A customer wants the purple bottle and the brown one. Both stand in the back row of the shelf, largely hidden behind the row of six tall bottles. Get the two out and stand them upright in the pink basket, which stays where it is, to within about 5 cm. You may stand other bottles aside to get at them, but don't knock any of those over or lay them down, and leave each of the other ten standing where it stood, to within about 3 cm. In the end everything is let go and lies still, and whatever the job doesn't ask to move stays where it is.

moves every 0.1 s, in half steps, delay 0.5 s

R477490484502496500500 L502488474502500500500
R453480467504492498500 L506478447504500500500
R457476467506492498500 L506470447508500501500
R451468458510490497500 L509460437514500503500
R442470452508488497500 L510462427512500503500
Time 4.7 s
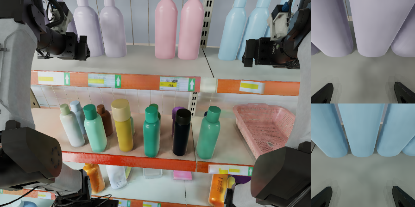C535 R575551371507555583600502490092 L436546385507559580599502490092

R430470447508484497500 L512464415512500505500
R453468459510490497500 L511464437514502505500
R457472457510490499500 L514476445513504507500
R450478448510486499500 L516496445507504508500
R437486441506480500500 L515510437503502508500
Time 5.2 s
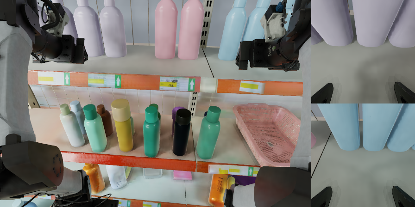C535 R567550366501556583600502498092 L436546377506561579600500492092

R460488455506488500500 L511512457
R467498458504488502500 L508532467498504506500
R463508457502482502500 L506554469494504506500
R456514451502478502500 L507562465494504506500
R458516451502476504500 L506564471496506506500
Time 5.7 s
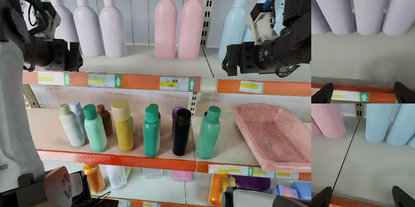C535 R553548356489554584599500513092 L438544362502558582600503495092

R460520455502476504500 L505570482500508504500
R467518464502480506500 L507564491500510504500
R468520470502480506500 L514562501508514501494
R468522474503482508500 L512562505516510501494
R464528473501478508500 L506568506518506499500
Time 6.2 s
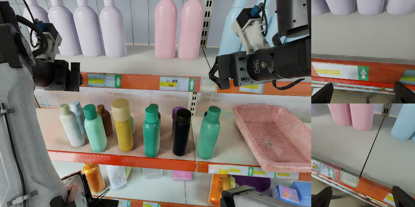C535 R540550345471553580594500534092 L437556354497562579600505499092

R460534479501482508500 L511568509520508498500
R455542483501482508500 L513568511522510500500
R451548488501484508500 L517568511522510498500
R454548500502492506500 L515566511518510499493
R450548506504496506500 L515564513514510501493
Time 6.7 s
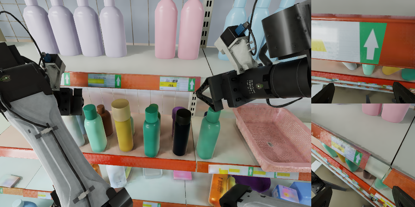C535 R532557338455553571585502552092 L436572353497562578600504501088

R449548512504498504500 L513566513510508499495
R467534511 L513548509506506498500
R465530513504504502500 L505550512
R453532518506502504500 L499554518500502498500
R444546522506502500500 L499568518
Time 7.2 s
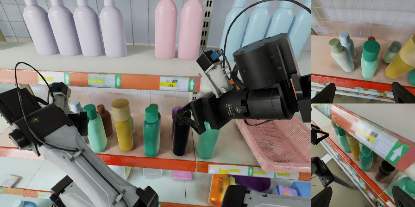C535 R519568334441553561574504567092 L435590354498555584600503501084

R457542517 L495556512496496494500
R455544517504500496500 L495540514496496496500
R449540520 L493528519
R441550521506500498500 L498528520498498498500
R455544513504500496500 L495524514498496496500
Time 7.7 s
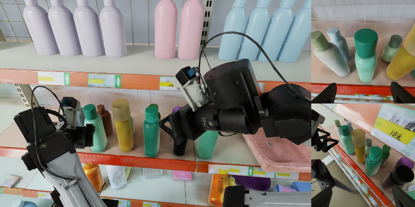C535 R508577337438550561572504569092 L438602358504551586600504493082

R455544515 L493508509
R449538518506500500500 L494494504500496498500
R441548521506500500500 L498486502502498500500
R457544513504500496500 L498484502
R459542515504498496500 L500484502
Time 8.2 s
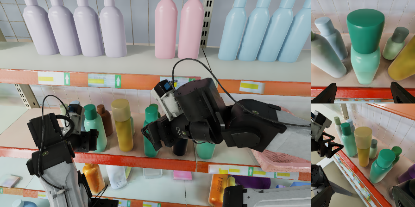C535 R497587341439550561572502570092 L438611362506553585600503491082

R455536515 L500482502
R455536515504498502500 L500482502
R463538513 L498482502
R475524508 L498482502
R479516508 L500482502
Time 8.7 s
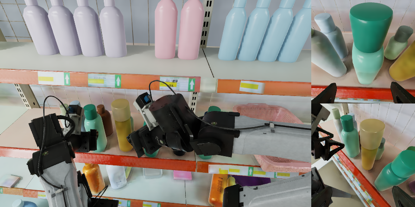C535 R485598345439550562571501570092 L437612362506554584600501493082

R480512506504498500500 L500482502
R480514506 L498482502
R484514505 L500482502
R484512505502498500500 L500482502
R486510505 L500482502
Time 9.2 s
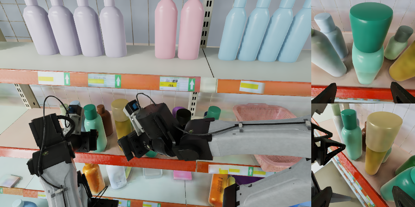C535 R478605348438549562571500570092 L437612362506554584600501493082

R486510505 L500482502
R488506503 L498482502
R492504501 L498482502
R496500498 L500482502
L502482504
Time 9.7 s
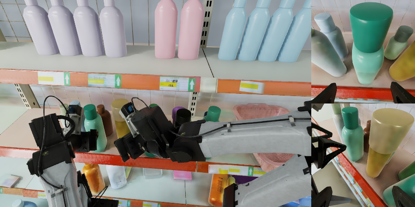C535 R475608349438548562571500571092 L437612362506554584600501493082

R496498498 L500482502
R496498498 L498482502
R496496500 L498482502
R496496500 L500482502
R496496498 L500482502
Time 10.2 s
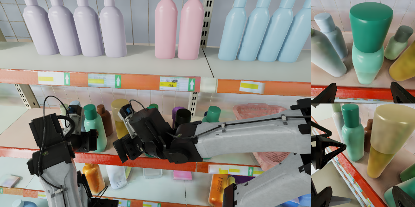C535 R474609349438549562571500571092 L437612362506554584600501493082

R496496498 L500482502
R496496498 L500482502
R496496498 L498482502
R496496498 L498482502
R496496498 L500482502
L500482502
L498482502
L503490512
R496498500 L508500519502502502500
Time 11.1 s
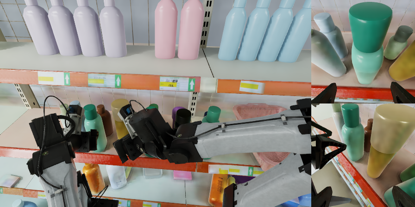C535 R474609349438548562570499571092 L437612362506554584600501493082

L509510535
L502524548496498496500
L498522558494496494500
L497518560494494494500
L498510552498494496500
L497506544498494498500
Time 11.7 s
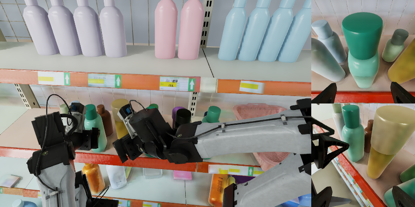C535 R474609349438548562570499571092 L439610365508551586599503489082

L496504524500494498460
L495502510498494498460
L496494504502496500460
L498494504502498500460
L500494504502498500460
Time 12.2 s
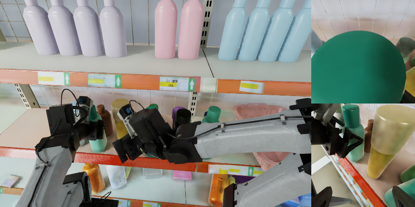C535 R474609349438548562570499571092 L441612378511551585599502486082

L500494504502498500460
L499464508512500501490
L497434514520500502490
L497428514522500504490
L497404510524498504490
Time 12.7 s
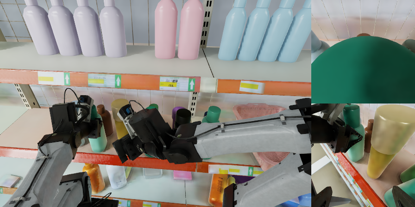C535 R474609349438548562570499571092 L440613379509552585599501488055

L494380504528494502490
L481366485530484502490
L470352472536476503490
L458362455536468503490
L446382444532460504490
L452402454528466504490
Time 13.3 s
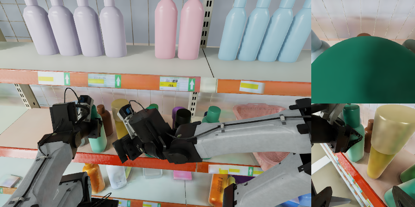C535 R474609349438548562570499571092 L440613378509554584599500490055

L448406456527464506490
L442410452525460506490
L430414453521454508490
L423414462519452513490
L418416472517454515490
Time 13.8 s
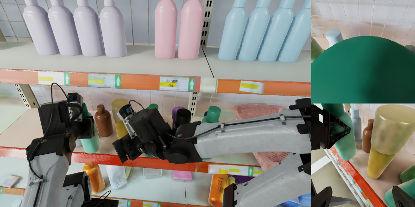C535 R474609349438548562570499571092 L434604368493549587600500508055

L412420479515456515490
L433424489515468513490
R478494502498504502500 L434426497515472515490
R458494503498506504500 L428428500515474515490
R448494502496508504500 L420434500515470515490
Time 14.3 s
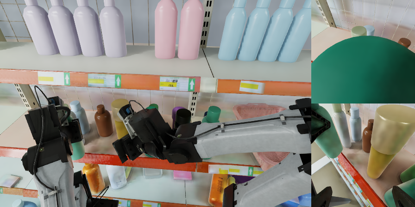C535 R474609349438548562570499571092 L422602360471550581594500534055

R442502504494514502500 L416432500513472515490
R434506509492520503500 L414424507515474517490
R431514511490522501500 L408420505515472517490
R455516509492520501500 L430418503515478517490
R457520517492522501500 L428412505517478519490
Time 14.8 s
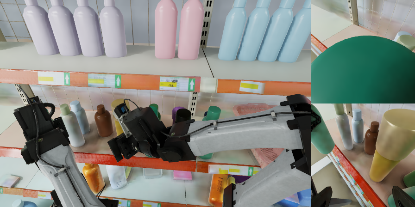C535 R467609350437549561570500572092 L404602358450552569581501558055

R454526526492524501500 L419408510517476519490
R440536533492526499500 L403402513518474521490
R464532523494522498500 L424406508517478519490
R472534530496526498500 L436408507516482521490
R473538540496530498500 L441408511518484521490
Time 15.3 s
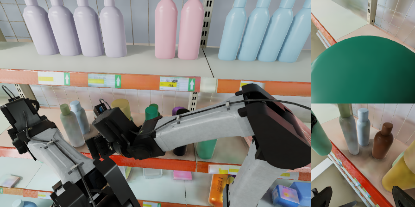C535 R453611351442552563575504566092 L390605359441554560572501569055

R464548551496536498500 L433404513518482521490
R483542539498528496500 L444404508516484521490
R494542547500536498500 L466426505513490517490
R498540558502544498500 L484448503511496513490
R500534554502540500500 L486450503511498513490
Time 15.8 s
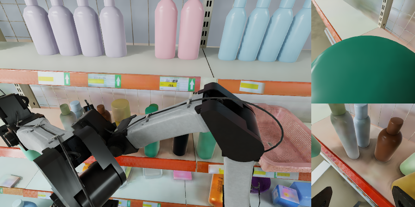C535 R441617357450555567582506556092 L378604361435554554564501577055

R514538555506546498500 L486450503511498513490
R522530556510550497500 L486450503511498513490
R520516547512542501500 L486450503511496513490
R526514550516542501500 L486450503509496513490
R530508550518542499500 L488454503509498511490
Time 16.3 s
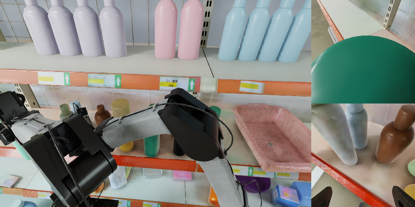C535 R435626364462558572590505544092 L375604362434555551561501579055

R528504546518538499500 L490454503509498511490
R531504542518532499500 L490454503509498511490
R529502538516526497500 L490454503509498511490
R527500536514522497500 L490456503509498511490
R527502534512520495500 L490454503509498511490
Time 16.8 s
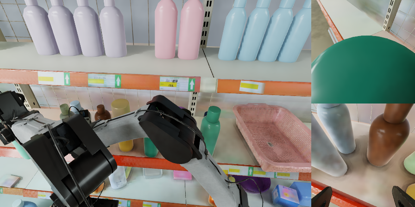C535 R434631371479557580597502524092 L374604362433554551561501579055

R527504532512518495500 L490458503507498510490
R526508520508514493500 L490458503507498510490
R525512510506510494500 L490458503507498510490
R521512506506508494500 L490458503507498510490
R521510506506508494500 L490458503507498510490
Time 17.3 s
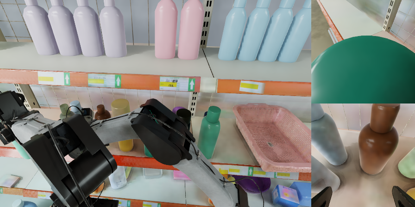C535 R435632377490551585599502511092 L374603362433554551561501579055

R521512506506508494500 L490458503507498510490
R521512506504508494500 L490458503507498510490
R521512506504508494500 L492462501507498510490
R521512506504508494500 L494472500505498508490
R521510506504506494500 L498484498
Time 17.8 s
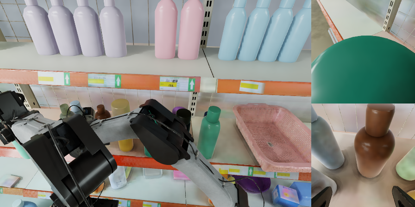C535 R436632379492550586600501508092 L374603362433554551561501579055

R521510506504506494500 L498490498
R521512506504506494500 L500492500
R521512506504506494500 L500492500
R521512506504506494500 L500492500
R521512506504506494500 L500492500
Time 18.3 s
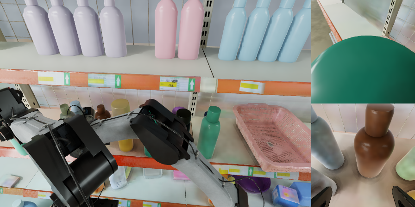C535 R436632379492550586600501508092 L373599362431550552560501580055

R521512506504508494500 L500492500
R520512504504506494500 L500492500
R520512504504506494500 L500494500
R520514504504506494500 L500496500
R520514504504506494500
R520514504504506494500
R520514504503506492500
R520514504501506492500
R522514498505510492500 L498496502
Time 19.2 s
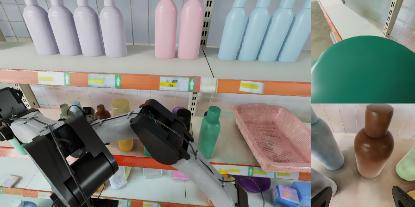C535 R436631379492549587600501508092 L373599362430549552560501580055

R526512494509514489500
R525508514511516491500
R521500537514518497500
R515496561510514499500
R516496583508512499500
R519498593504510498500
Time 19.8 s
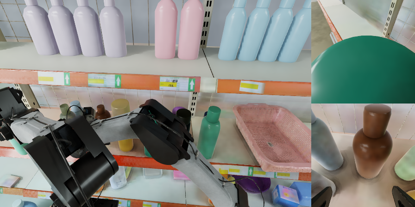C535 R437632379494549587600500506092 L373598362430549552560501580055

R517506585502504494500
R507510568500500494500
R500512556497496492500
R499512534497496492460
R499510518498496494460
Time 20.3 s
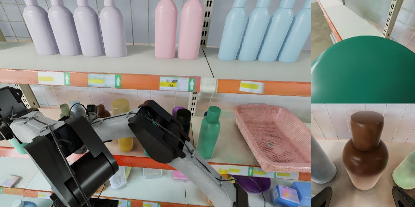C535 R440631390502544590600501498092 L373598362430549552560502580055

R500508506498498496460
R502508506498500496460
R502508504498500496460
R500508504500500498460
R502488502502500500490
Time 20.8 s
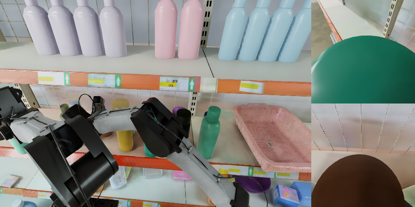C535 R441632400502544590600500498071 L373598362430548552560502580055

R502468500504502502490
R504452498506502506490
R504434498509502507490
R501424488509494509490
R498414480511486509490
R496406454509478507490
R491396431508474505490
R484392423511474507490
R483392413511472509490
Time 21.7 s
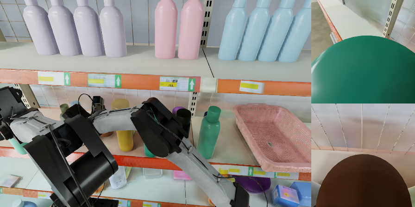C535 R440632400501544590600500499069 L373598362430549552560502580055

R493402410509470507490
R501410414508472505490
R512414415506470506490
R517416412506466506490
R522420420504468506490
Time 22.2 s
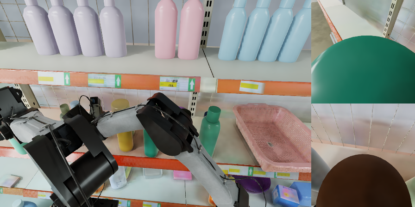C535 R438626389485543589599501516069 L373598362430549552560502580055

R532424425504468506490
R543428427505468508490
R551434426502468506490
R557438431503472508490 L520514496498504496490
R564442439505474510490 L538528493498508494490
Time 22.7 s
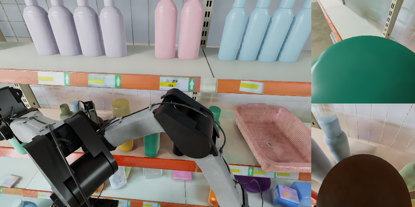C535 R439621374469544584594500534069 L373598362430549552560502580055

R570448443505476510490 L553540488495512490490
R547454460505482508490 L548540492495512492490
R550460466505486508490 L564556493493516488490
R560466469504488506490 L578566494491522487490
R580470468504490504490 L594566491491526487490
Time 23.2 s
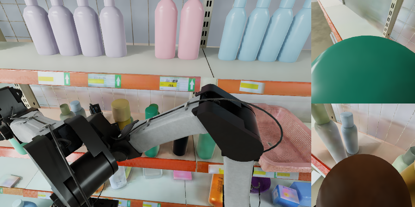C535 R451615359452546575585501553069 L374598362430550552560502580055

R560466477504492506490 L572554495493522490490
R563468483505494508490 L572546498493524492490
R571476483502494506490 L580548498491528493490
R589482481 L594552497489532493490
R566478491504498506490 L570546501492526495490
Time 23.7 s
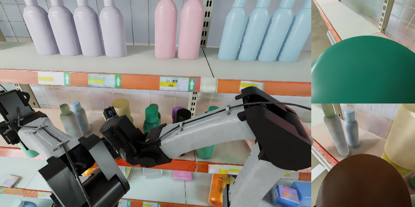C535 R464613352446546570579500561069 L385600359435552556565500576055

R564478493504498506490 L564536503494526494490
R572484493 L568532501494528496490
R590486491 L580530502494534496490
R562482495502500506490 L559520506498528498490
R558480498502502506490 L553518508498526498490
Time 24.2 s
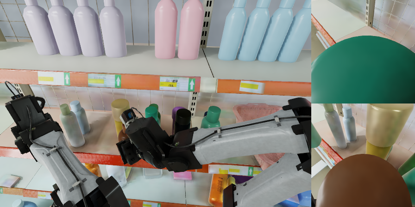C535 R477611348443545569577501564069 L399600358444552565576500565055

R566488499 L557518508496528498490
R586492501502504504490 L567510509498534498490
R558486502504502506490 L546508504498524500490
R554486500504502506490 L543512509498524498490
R564490499502504504490 L547516512498528498490
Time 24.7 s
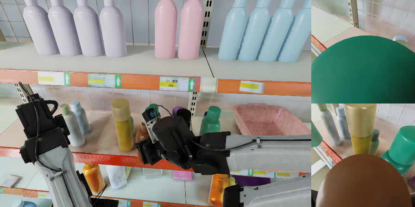C535 R490609347443545569577501564069 L410599358453550573584500554055

R582496500502508502490 L555524516496532496490
R554486500504504504490 L543524511496526496490
R550480496504504506490 L541534517494526496490
R558480494504506504490 L542540523492528497490
R574466492507512508490 L548548530490534495490
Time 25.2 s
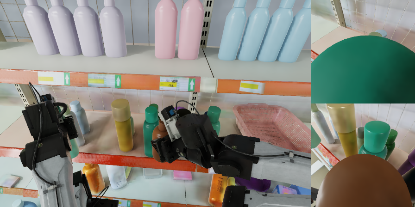C535 R506609348447547571580501560069 L420600360466550580592500539055

R550460494511508509490 L538556523488526495490
R549454490511510509490 L538562529486528495490
R559450485511514509490 L543560539488532497490
R573444484513522509490 L548558546488536497490
R575444486515528509490 L556574548484542499490
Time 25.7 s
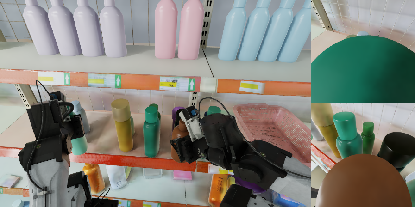C535 R522608348455547576586501551069 L427598364479547586597499524055

R575450484513532507490 L560586552482546499490
R551460486510520505490 L549582532482536499490
R547462490510522503490 L543586515482532499490
R548462494510526503490 L538586505482528499490
R558462496510532501490 L528554504490522501490
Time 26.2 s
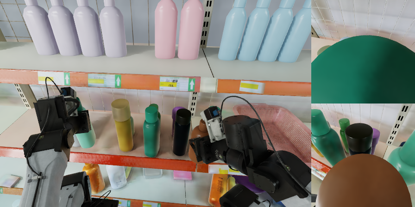C535 R537606347469547583594501535069 L433600373493547588600499508055

R566460499512538501490 L518534497494514500490
R566456497516538501490 L514526493496510500490
R562454495518536499490 L514526493496508500490
R560450491518536499490 L513528491494508500490
R559444489518536499490 L511528491494508500490
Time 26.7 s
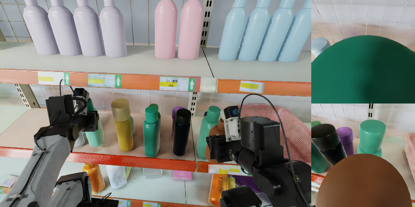C535 R550606346488548587599501513069 L438607380505552585600500494055

R561436483518538499490 L511528491494508500490
R559432481516536499490 L511528491494508500490
R557428480516534495490 L511528491494508498490
R555426480517532493490 L513528491494508498490
R559440487519530492490 L513528491494508498490
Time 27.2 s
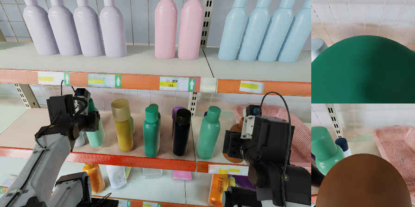C535 R566604346518547587598501479069 L438607381506552585600500492055

R566456497522528494490 L511528491494506498490
R542472503516514495490 L509528491494506498490
R541494517518506499490 L509528491494506498490
R552512526522504502490 L511528491494506498490
R552518526522504504490 L511528491494506498490
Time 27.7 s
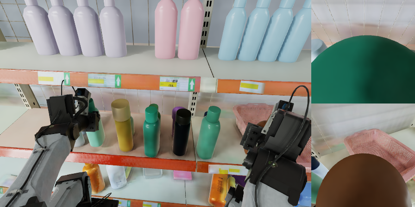C535 R582596341547542578585503447069 L438607381507552585600501491055

R549530534521500508490 L509528491494506498490
R548528546522496504490 L509528491494506498490
R533522536516494505490 L509528491494506498490
R527542534505494510490 L511528491494506498490
R527546540498494506490 L511528491494506498490
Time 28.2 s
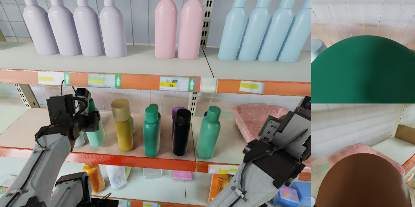C535 R597590342562528573575505434069 L438607381507552585600501491055

R531542542 L511528491494506498490
R532546548486498503490 L509528491494504498490
R536538553480500502490 L509528491494504498490
R538524555478500498490 L509528491494504498490
R543498561483500491490 L509528491494504498490
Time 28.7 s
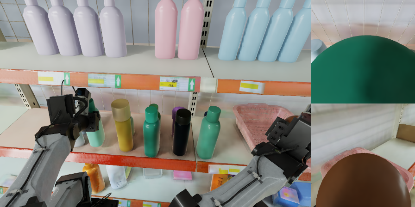C535 R607596349562523575575512435069 L438607381507552585600501491055

R545472569491500485490 L509528491494504498490
R546460579497498482490 L508526493494504498490
R534462558499498484490 L506524494496504498490
R529472558501498488490 L506524494496504498490
R529474568503498490490 L508524493494504498490
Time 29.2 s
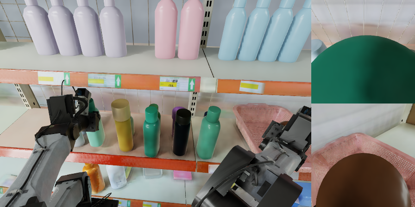C535 R613613360555541572576510436069 L439607381507552585600501491055

R531478586503496490490 L508522493496504498490
R525474566505498492490 L508520493
R521476565505498492490 L506522494
R521474571505498492490 L506522494496504498490
R520476581505498490490 L506522494496504498490
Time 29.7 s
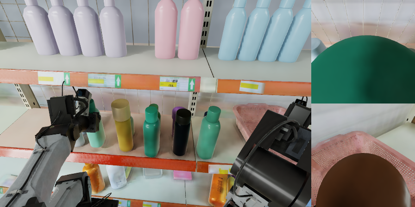C535 R620617373554546570578503438069 L439608381508552585600501490055

R515472563507498491490 L508522493496504498490
R514470553507500491490 L508522493496504498490
R514468549509500491490 L508522493496504498490
R514466551509500489490 L506522494496504498490
R509464541509500491490 L506522494496504498490
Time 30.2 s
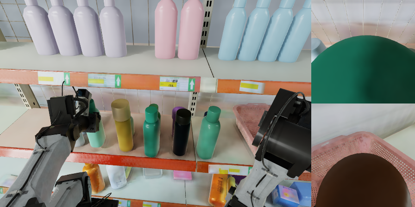C535 R624622385552549570580501440069 L439608381508552585600501490055

R504466526508500493490 L508522493496504498490
R503466516508500493490 L508522493494504498490
R501468512508500495490 L508522493494504498490
R499474510506498496490 L506522494496504498490
R497478508506498496490 L506522494496502498490
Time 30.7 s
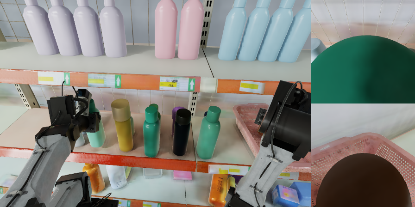C535 R625627393551551570581499442069 L439608381508552585600501490055

R494484506504498498490 L506522494494504498490
R494484506 L506522494494504498490
R494482506 L506522494496504498490
R494484506 L508522493496504498490
R494482506 L508522493494504498490
R494484506 L508522493494504498490
R494482506 L506522494496502498490
R494482506 L506522494496502498490
R494484506 L506522494494502498490
R494482506 L506522494494502498490
R494482506 L506522494494502498490
R494482506 L504522494494502498490
R494482506 L504522494494502498490
R494482506 L504522494494502498490
R494482506 L504522494494502498490
R494484506 L504522494494502498490
R498484504 L504522496
R500484502 L506518496
R502484502 L504510498
R502484502 L502506498
R502484502 L504506498
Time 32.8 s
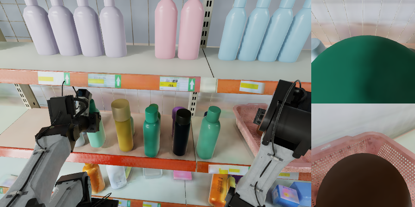C535 R624627394550551570582498442069 L439608380508552585599501490055

R502484502 L504506500
R502484502 L504506500
R502484502 L502506500
R502484502 L502506500
R502486502 L502506500
R502488502 L504506500
R502492502 L504506500
R502494502 L502504500
R502494502 L502504500
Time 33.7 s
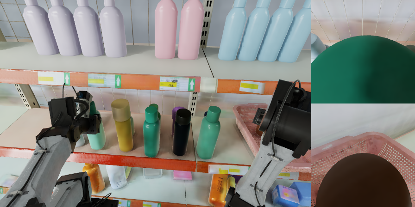C535 R624627394550551570582498443069 L439610380508553584599501490055

R502494502
R502494502 L502504500
R502494502 L502504500
R502494502 L502504500
R502494502 L502504500
R502496500 L504504500
R502496500 L502504500
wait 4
R498520500498498502490 L502506500502502500490
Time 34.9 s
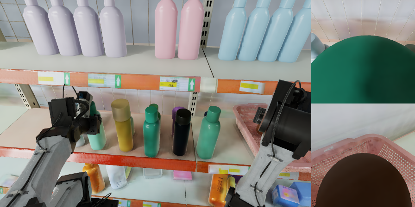C535 R624626394550550570582498443069 L439611380509554584599500489055

R496542500496496506490 L504510500504502500490
R496554500496496506490 L504514500
R492572497493496509490 L502512500506502500490
R483594485485496515490 L502522494500500498490
R476608474477498520490 L501542486490498497490
R478586476481498517524 L499532488488498497530
R483560481485498513524 L499520492490498497530
R489532489491498509520 L500500494492498499525
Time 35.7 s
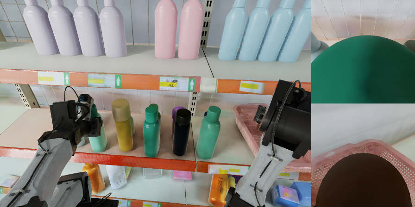C535 R625624396551546572582499443069 L440613380510553584599500488055

R494514494494498506500 L498484494494498498500
R478516470493496515500 L490474479496492502500
R462528443490494525500 L485470463498488506500
R462542445490494525500 L483482467498488506500
R453552433488494527500 L483476461499484508500
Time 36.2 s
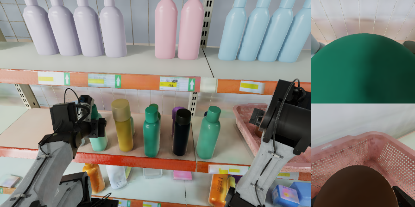C535 R624628395550549571582499443091 L441614379511552585599500487082

R440562424484492533500 L482480447495482508500
R444560428484494531500 L482480451497482508500
R443542434492492523500 L491476461500486506500
R433544433491488519500 L501480462496488504500
R424548424489486519500 L505482458496490502500
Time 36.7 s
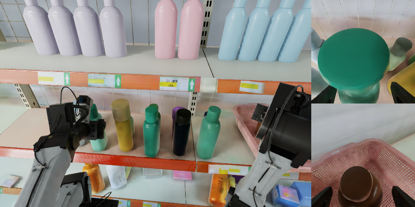C535 R622620391547548574583503445091 L441611374510553584599500488082

R444552444489488517500 L494482472498486502500
R440556450487486511500 L494484478498486500500
R428566447481484510500 L502490478496490500500
R413566438481482508500 L508488475498494498500
R434558455482484505500 L495488482500488498500
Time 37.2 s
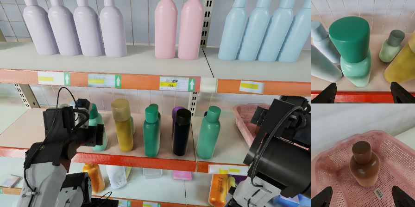C535 R612616380541550576585510448091 L443608365507555583599504489082

R431560461480482506494 L495490486498488498500
R422568456477482508494 L503492490496492500500
R412564449476480506500 L509492489496496500500
R439560465478486506500 L496496494496490500500
R445554466478486504494 L496500498494488502500
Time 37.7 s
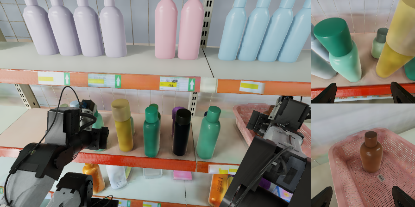C535 R601610369538547580588508454091 L449606360511556582599504484082

R439552461476486506494 L504500500494492502500
R430534455480484502500 L514500501494494502500
R454528469484488499500 L500498502496490502500
R456522469486488499500 L506496504498488502500
R447516466486484499500 L514492505502490502500
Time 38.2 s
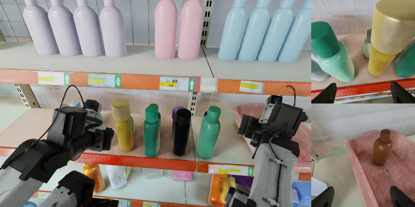C535 R587609362530548582593505463084 L454605358517555581598502478082

R435506461486480499500 L527492506502492502500
R454508471488486499500 L509490509504486500500
R456514475486484501500 L523492506506488500500
R450522472484480503500 L542490501506490500500
R448520476484478505500 L546494500506492502500
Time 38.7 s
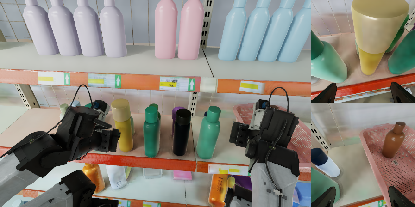C535 R575607355523549584596502473081 L461606357523558578596502471082

R461518483486484503500 L544492501508486499500
R473524490484488503500 L548488498512484497500
R477528492484492503500 L558488496512486497500
R490530495484496501500 L560488497512484495500
R500532498484502501500 L562486495514486493500
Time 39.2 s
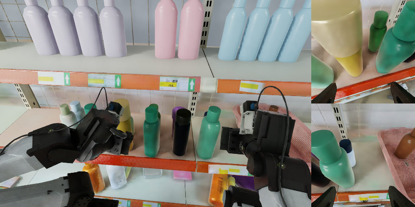C535 R560602348506548588600500494081 L474607355529559575593502462082

R508536501484506499500 L566486495514486493500
R506538502484504499500 L538486501512486495500
R506538502484504499500 L540486503512486495500
R506538504482504499500 L552486502514488495500
R504540504482502499500 L570488499514492497500
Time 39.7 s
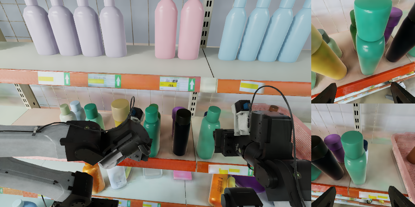C535 R554600346496547588600502504081 L488609352530558575592503461082

R504540504482502499500 L542490503512492499500
R504540504482502499500 L539490517510490499500
R502540504482502499500 L544490525510490499500
R502540504482502499500 L548494528510492503500
R502540504482502499500 L530498528509492507500
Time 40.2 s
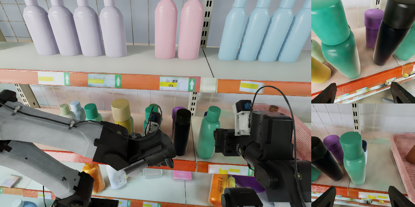C535 R555600346497546589600502502081 L502611350530557577592503461082

R502540504482502499500 L520496531509494509500
R502540504482502499500 L516496531507494508500
R502540504482502499500 L512498531507494508500
R502540504482502499500 L508500527505496510500
R502540504482502499500 L506500526505496510500
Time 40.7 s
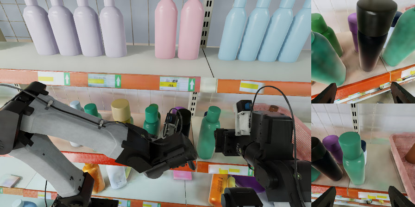C535 R555600346498546589600502502081 L514611350532555578592501462082

R504540504482502499500 L506498524505496510500
R502540504482502499500 L504498520505496508500
R502540504482500499500 L499492514504496504500
R502540504482500499500 L495486510506494502500
R500540502482500499500 L495486508506494502500
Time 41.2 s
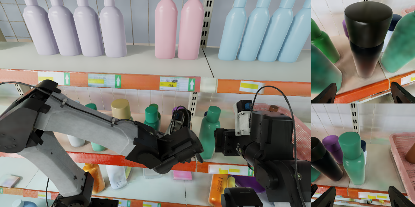C535 R555600346498546589600502501081 L519612355531554578593502462082

R498540502482498499500 L493486511506494502500
R500540504482498497500 L493486511506494502500
R498540504482498497500 L493486511506494502500
R498540502482498499500 L493486511506494502500
R500540502482500499500 L493486511506494502500
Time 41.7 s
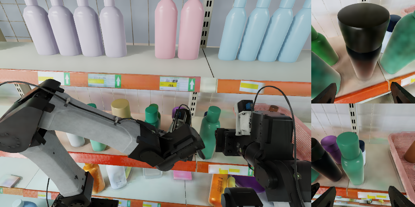C535 R556600346499546589600502500081 L520612355531554578592502462082

R498540504482498499500 L493488511506494502500
R500540504482500499500 L493488509506494502500
R500540502482500499500 L493488509504494502500
R500540502482500499500 L493488511504494502500
R500540504482498499500 L493488511506494502500
R498540504482498499500 L491490509504494502500
R498540502482498499500 L491492509504494502500
R496540502482498499500 L491492509504494502500
R498540502482498499500 L491492509504494502500
R498540504482498499500 L491492509504494502500
R498540504482498499500 L491492509504494502500
R500540502482500499500 L491492509504494502500
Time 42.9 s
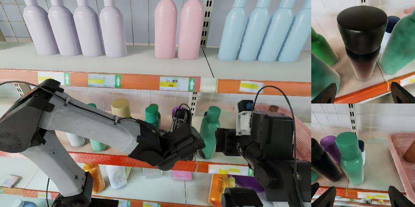C535 R556600346500546589600502499081 L520611355532554578592502461082

R500540502482500499500 L502488528506492504500
R500540504482500499500 L513486545506492502500
R500540504482500499500 L525492566504494504500
R498540502482498499500 L530508574503498508500
R498540502482498499500 L524516554499502512500
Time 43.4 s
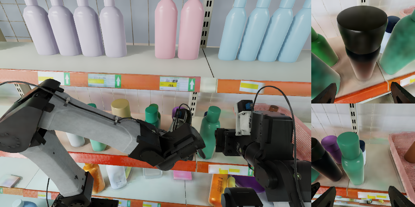C535 R556600346499546589600502500081 L520611356531554578592503462082

R498540504482498499500 L521520539497508512500
R500540504482500499500 L525518534497508508500
R500540502482500499500 L520516525496508506460
R500540502482500499500 L515518509496508506460
R500540504482500499500 L510518499496506506460
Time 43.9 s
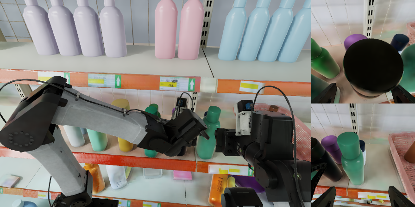C535 R556600346499546589600502500081 L523607367526550582595501469082

R498540504482498499500 L508518499496504506460
R498540502482498499500 L506518500496504506460
R498540502482498499500 L506518500498504506460
R500540504482500499500 L502502500502500500490
R500540504482500499500 L500486502506498498490
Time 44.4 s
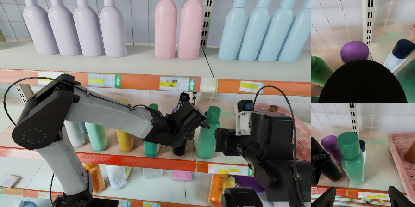C535 R556600346499546589600502500081 L525607373527551582595502467058

R500540504482500499500 L491468493514500497490
R500540504482500499500 L483454485522502496490
R494556506478498498500 L463442467526502496490
R487570509474496498500 L448436448528504498490
R491576511472498496500 L454444453524502496490
R493586513469502494500 L450458452518502497490
R489592513469504492500 L446474444510502499490
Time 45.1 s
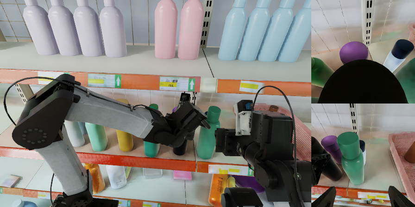C535 R556600346499546589600502500081 L526607373528549582594503466058

R485594511469504490500 L441484438506504500490
R487596511471508488500 L435484443498504496490
R487594511475512486500 L430488447491506493490
R493588509477514486500 L439492461491504491490
R493586509479516484500 L438498473489504489490
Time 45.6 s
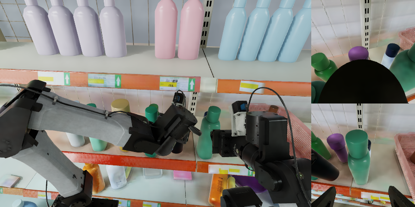C535 R552602347493547588600502507081 L519598363534540585592506461058

R488584507483516481500 L430512481487504493490
R482588505482514479500 L425520486488504497490
R481590508486518479500 L425522494490504497490
R477588510490520481500 L426524502494502498490
R479588508492520479500 L424528508
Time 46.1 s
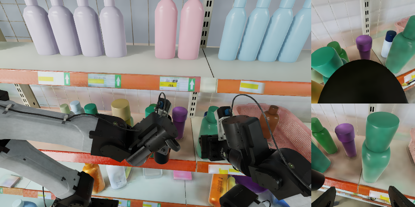C535 R544609348488552585599503512081 L505596351539546580588506453058

R479592518494522478500 L434528509
R478594528496524476500 L442528508502504506490
R494588521494520474500 L462524505503504508490
R506594526492516471500 L484520501503506508490
R509590537492516475500 L500516498501506508490
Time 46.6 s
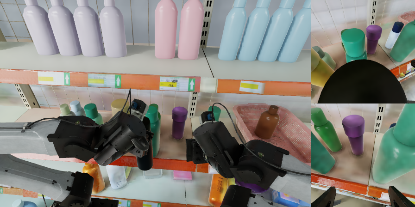C535 R533617350489555583599502512081 L488599350542550576587501451058

R520588527490512471500 L502514498500504506490
R530586530485510467500 L502510500
R529572536488508473500 L500510502
R525570538486506475500 L500508502
R520568523482500475500 L500508502
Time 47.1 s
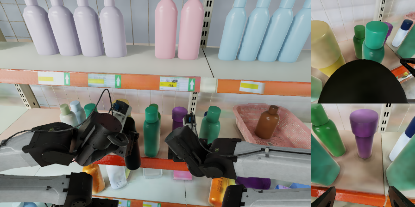C535 R522624359495551586600506502081 L480600351542550576587501450058

R517556519484498479500 L500508502
R515546519487498481500 L500508502
R513544517487498483500 L500508502
R515546511485498483500 L500508502
R515546507485498483500 L500506502
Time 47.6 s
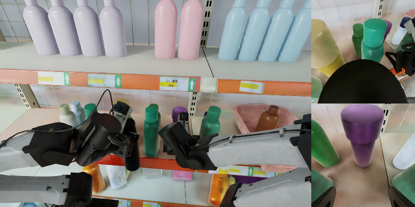C535 R522631369504552585600501494081 L480601351543550575586502449058

R515544507487500483500
R514544503487500483500
R516540497489500485500
R517534493491502489500
R517534493489502487500
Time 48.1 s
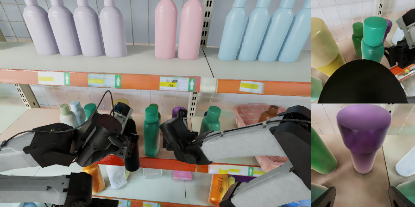C535 R522631374505552585600501494081 L480602351542551575586503449058

R519536490489502487500
R517536491489502487500
R519538490489502487500
R519538490489502487500
R519538490489502487500
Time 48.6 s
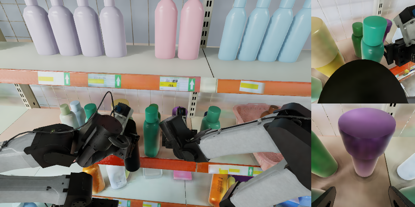C535 R522631376505552585600501494081 L480602351543551575586503449058

R519540490489502487500
R519538490489502487500
R519538489489502487500
R519538489489502487500
R519538490489502487500
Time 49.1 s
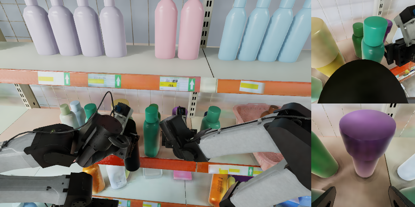C535 R521630376505551586600501494081 L480602351542550576586503450058

R519538490489502487500
R519538489489502487500
R519538489489500487500
R500500500500500500500
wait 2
R504512498
R506520496496500494500
R506518496496500494500
R513516491499500490500
R521514486505500486500
R529510492511502481500
R542516493512504475500
R537518517508506473505
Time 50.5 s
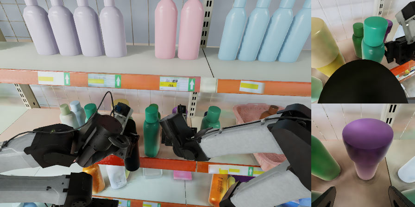C535 R521628377503549587600503494081 L480602351542550576586503450058

R531518538504506476505
R525520558500506478500
R515514569499504484500
R504512550497498488500
R503522538493496488500
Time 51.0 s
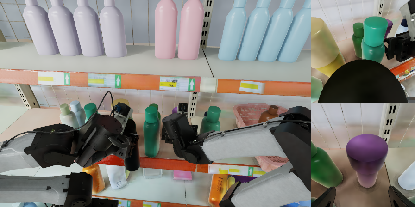C535 R521623379503539592600506495082 L480602351542550576586503450058

R502530532491496489500
R504530524491498491460
R501530510491496491460
R500528502491496493460
R502530502491498493460
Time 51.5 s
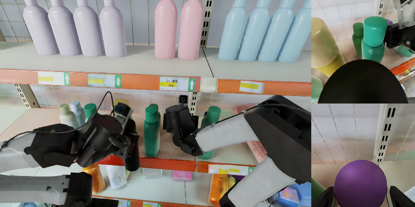C535 R524620391509532594599502490085 L480602351542550576586503450058

R504530502492498495460
R504530500492498495460
R504522502494500494490
R502512502498502496490
R501494488498504496490
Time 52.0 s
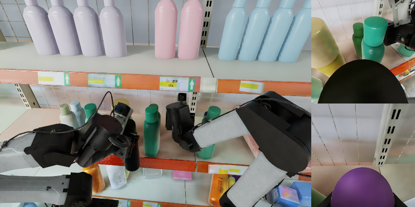C535 R524620394509532594600500491064 L480602351542550576586503450058

R502474472496504496490
R506468445498506494490
R504462427502506496490
R508466419504508498490
R518484442502512498490
R525496440504512498490
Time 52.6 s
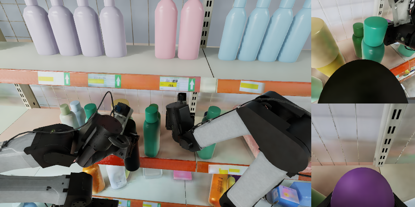C535 R524620394509534594600499491064 L480602351542550576586503450058

R531506427502510494490
R529502412501508492490
R534484417506508496490
R536474423510510501490
R536474441512512503490
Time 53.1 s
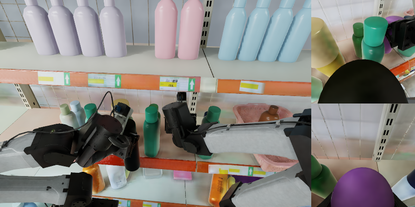C535 R523612380508535593600497492064 L480602351542550576586503450058

R544470446512512503490 L524484496500500496490
R552464448512510503490 L550466492499500492490
R543460463515510507490 L550464494499500492490
R544456475515512511490 L558448494499496486490
R552460478512512505490 L566436493503494482490
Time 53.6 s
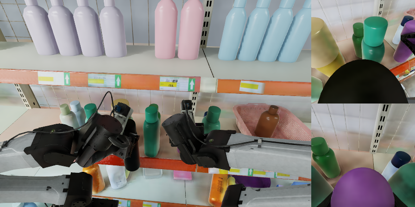C535 R525609363505536593600494497064 L480602351542550576586503450058

R562466475510510503490 L582430492502492480490
R547468484510508505490 L562442493503492482490
R557466488510514503490 L558448502507490481490
R573470486510516497490 L561450505511490481490
R587466485510520497490 L573446508515490483490
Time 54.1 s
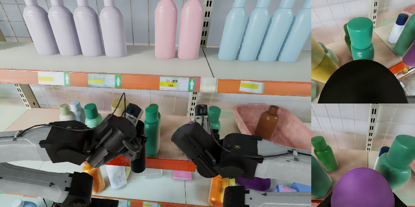C535 R533605354504535594600495497064 L488601350542552574585505448058

R566468493512518497490 L553454506511492489490
R570470493510524493490 L543466517515490493490
R580474492507530489490 L544474529520486494490
R587472489507534491490 L545482533522486498490
R585466487505538492490 L534502550523484508490
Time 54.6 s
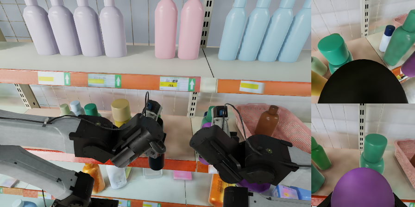C535 R546602349506535594600499494064 L505597349543547577587501451058

R581466486501540490490 L531508564523482510490
R573464488499540492490 L530516572513484515490
R563464489497536492490 L534526572502488520490
R547468490493526492490 L539514563495494510490
R542470493491522493490 L559488558484500497490
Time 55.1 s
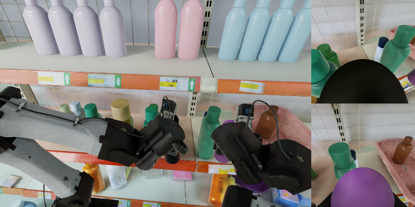C535 R559598347521531593597502478064 L515595352542538583589499455058

R542468495488522495490 L567474557475502490490
R540472499486518495490 L558480544471502488490
R532478504486510495490 L546490527471502486490
R525486510486502497490 L529502506479504490490
R521490514488496497490 L516508495487504493490
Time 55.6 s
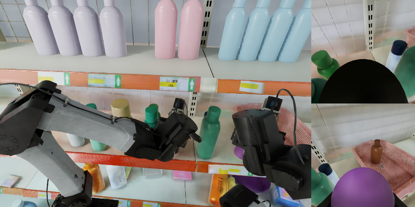C535 R574590344546530584587504451064 L520602367529538588593510465058

R524502520490492499490 L512500495494502494490
R524512526490490501490 L508496497
R529526532494486502490 L508494499
R533538538496484506490 L508494499
R547552541507484508490 L508494499
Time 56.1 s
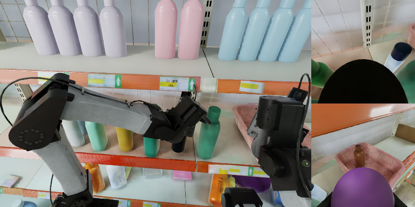C535 R585584340563531571574504433064 L526604373528551581593505465058

R554558546517480507490 L508494499
R548576550521478508490 L508494499
R538594551519476511490 L508494499
R521588544511478515490 L508492499
R519594539501484518490 L508490499
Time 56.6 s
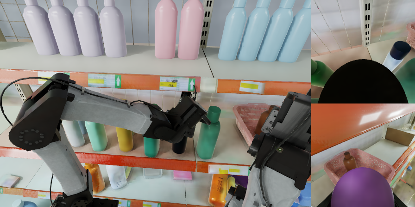C535 R598582340571525566567506426064 L526604373528552581593504465058

R521592539495488514490 L508488501
R525600538489492513490 L508486501
R530602548479494514490 L508486501
R534592556471496510490 L508486501
R536576549470500504490 L508486501
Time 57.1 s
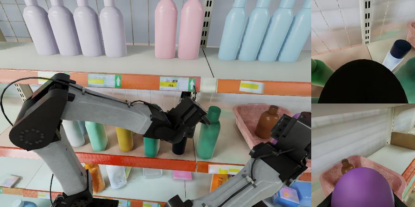C535 R607590346567515572571514431064 L526605373528553580593504464058

R540558545472504500490 L508486501
R541536543476506496490 L508488501
R541512541481506493490 L506492502
R539500537487508491490 L502496500
R528496524491506491490
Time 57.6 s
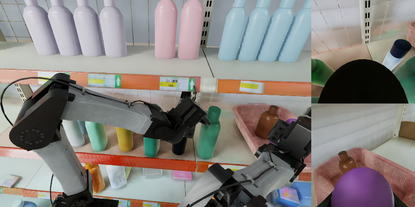C535 R614607357561527574574513434064 L526605373528553580593504464058

R522500520492504495490
R519502519494504494490
R518500523494502494490
R516500521494502494490
R515500519496502496490
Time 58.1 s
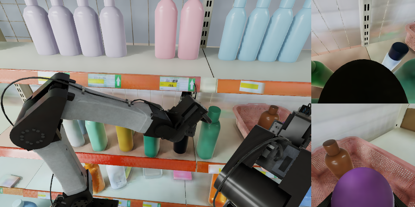C535 R620614363562536569573505432064 L527604373529553580593503465058

R516500521496502496490
R513498517
R505496510
R500494504500500496490
R498494504
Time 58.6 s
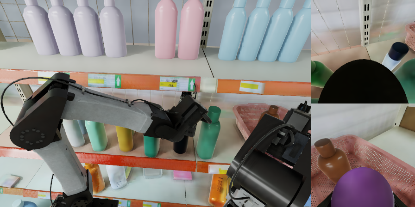C535 R623617366564539566572501430064 L527604373529553580593503465058

R498494504
R498496504
R498496504
R498494504
R498496504
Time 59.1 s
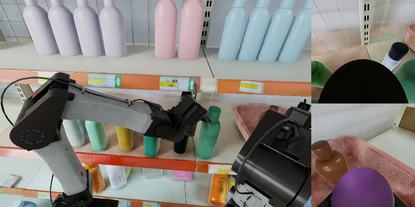C535 R624616368564539566571501430064 L527604373529553580593503465058

R498496504
R498496504
R498494504
R498494504
R500496504
R500496502
R500496502
R500496502
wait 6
R496512500 L502514500
R494522498 L504528500498502502490
R489542493494500504490 L502534500
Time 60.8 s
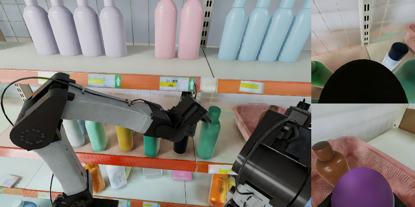C535 R624616368565539566571500430064 L527604373529553580593503465058

R485570485487500513490 L498546498498502506490
R487558487487500511530 L494562494495504512490
R493532490491500509530 L485580487489506519490
R496512494494500504524 L485570489489506519530
R498502496 L487548491493504515530
R482510479494502506500 L492520495497502508525
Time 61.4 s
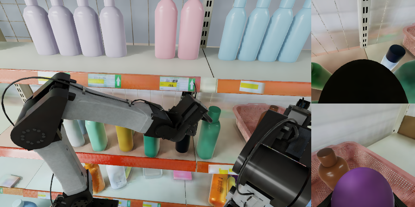C535 R624614369566534567572499430064 L528603373531551580593500464058

R465522461495502510500 L494502496496502506500
R448534444493502513500 L482504477499502508500
R435558433489502519500 L473510456499500508500
R441564442489502519500 L459520439499500510500
R455556457493504517500 L457532433497498510500
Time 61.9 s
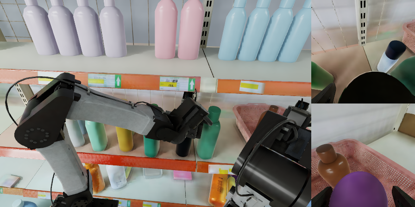C535 R623614368566535567572498430092 L529606373531553579593501463085

R466556469493502517500 L454542443497496512500
R480550479493502517500 L456550455497496512500
R491542489495502514500 L461552465497496512500
R496534494495502512500 L464550471495498514500
R498532496495502512500 L466550475495498514500
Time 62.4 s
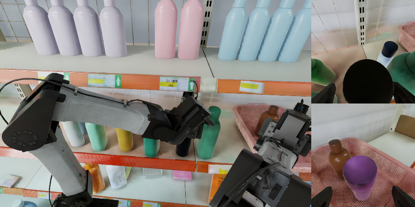C535 R614610359566534567571499430092 L527600367532552579592501462085

R498530496495502512500 L470550480495498512500
R498530496495502512500 L477544488497500510500
R498530496495502510500 L479540494497500510500
R498530496495502510500 L484536495497500510500
R500530496495502510500 L488532495499500508500
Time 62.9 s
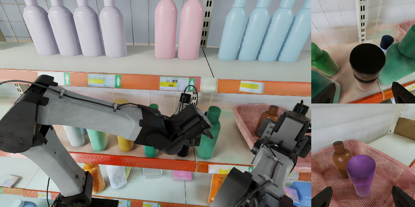C535 R612608357567531567571500430092 L524600359531552580593501463085

R498530496495500510500 L488532495499500508500
R498530496495500510500 L488534495497500508500
R498530498495500510500 L488534495497500510500
R498530498495500510500 L488534495497502510500
R498532496495500510500 L490534495497502510500
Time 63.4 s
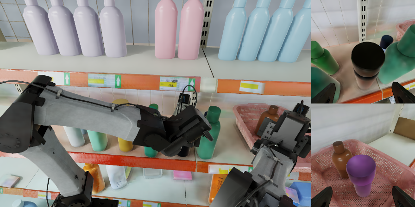C535 R612608357567531567571500429092 L523599358531551580593499464086

R498530496495500510500 L490534495497502510500
R498532496495500510500 L488534495497502510500
R498530498495500510500 L488534495497502510500
R498530498495500510500 L490534495497502510500
R498530498495500510500 L488534495497502510500
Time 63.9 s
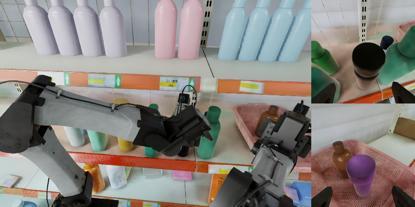C535 R612608357567532567571500429092 L523599359531551580593499464086

R498530496495500510500 L488534495497502510500
R498530496495500510500 L490534495497502510500
R498530498495500510500 L488534495497502510500
R498530498495500510500 L488534495497502510500
R498530498495500510500 L490534495497502510500
R498530496495500510500 L490534495497502510500
R498530496495500510500 L490534495497502510500
R498528498495500510500 L488534495497502510500
R498528498495500510500 L488534495497502510500
R498528498495500510500 L490534495497502510500
R498528498495500510500 L490534495497502510500
R498528496495500510500 L490534495497502510500
R498528496495502510500 L488534495497502510500
R498522498497500508500 L490534495497502510500
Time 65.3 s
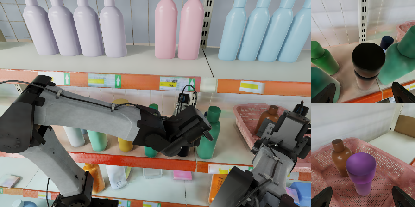C535 R612609357566533567571501429092 L523599359531551580593499464086

done
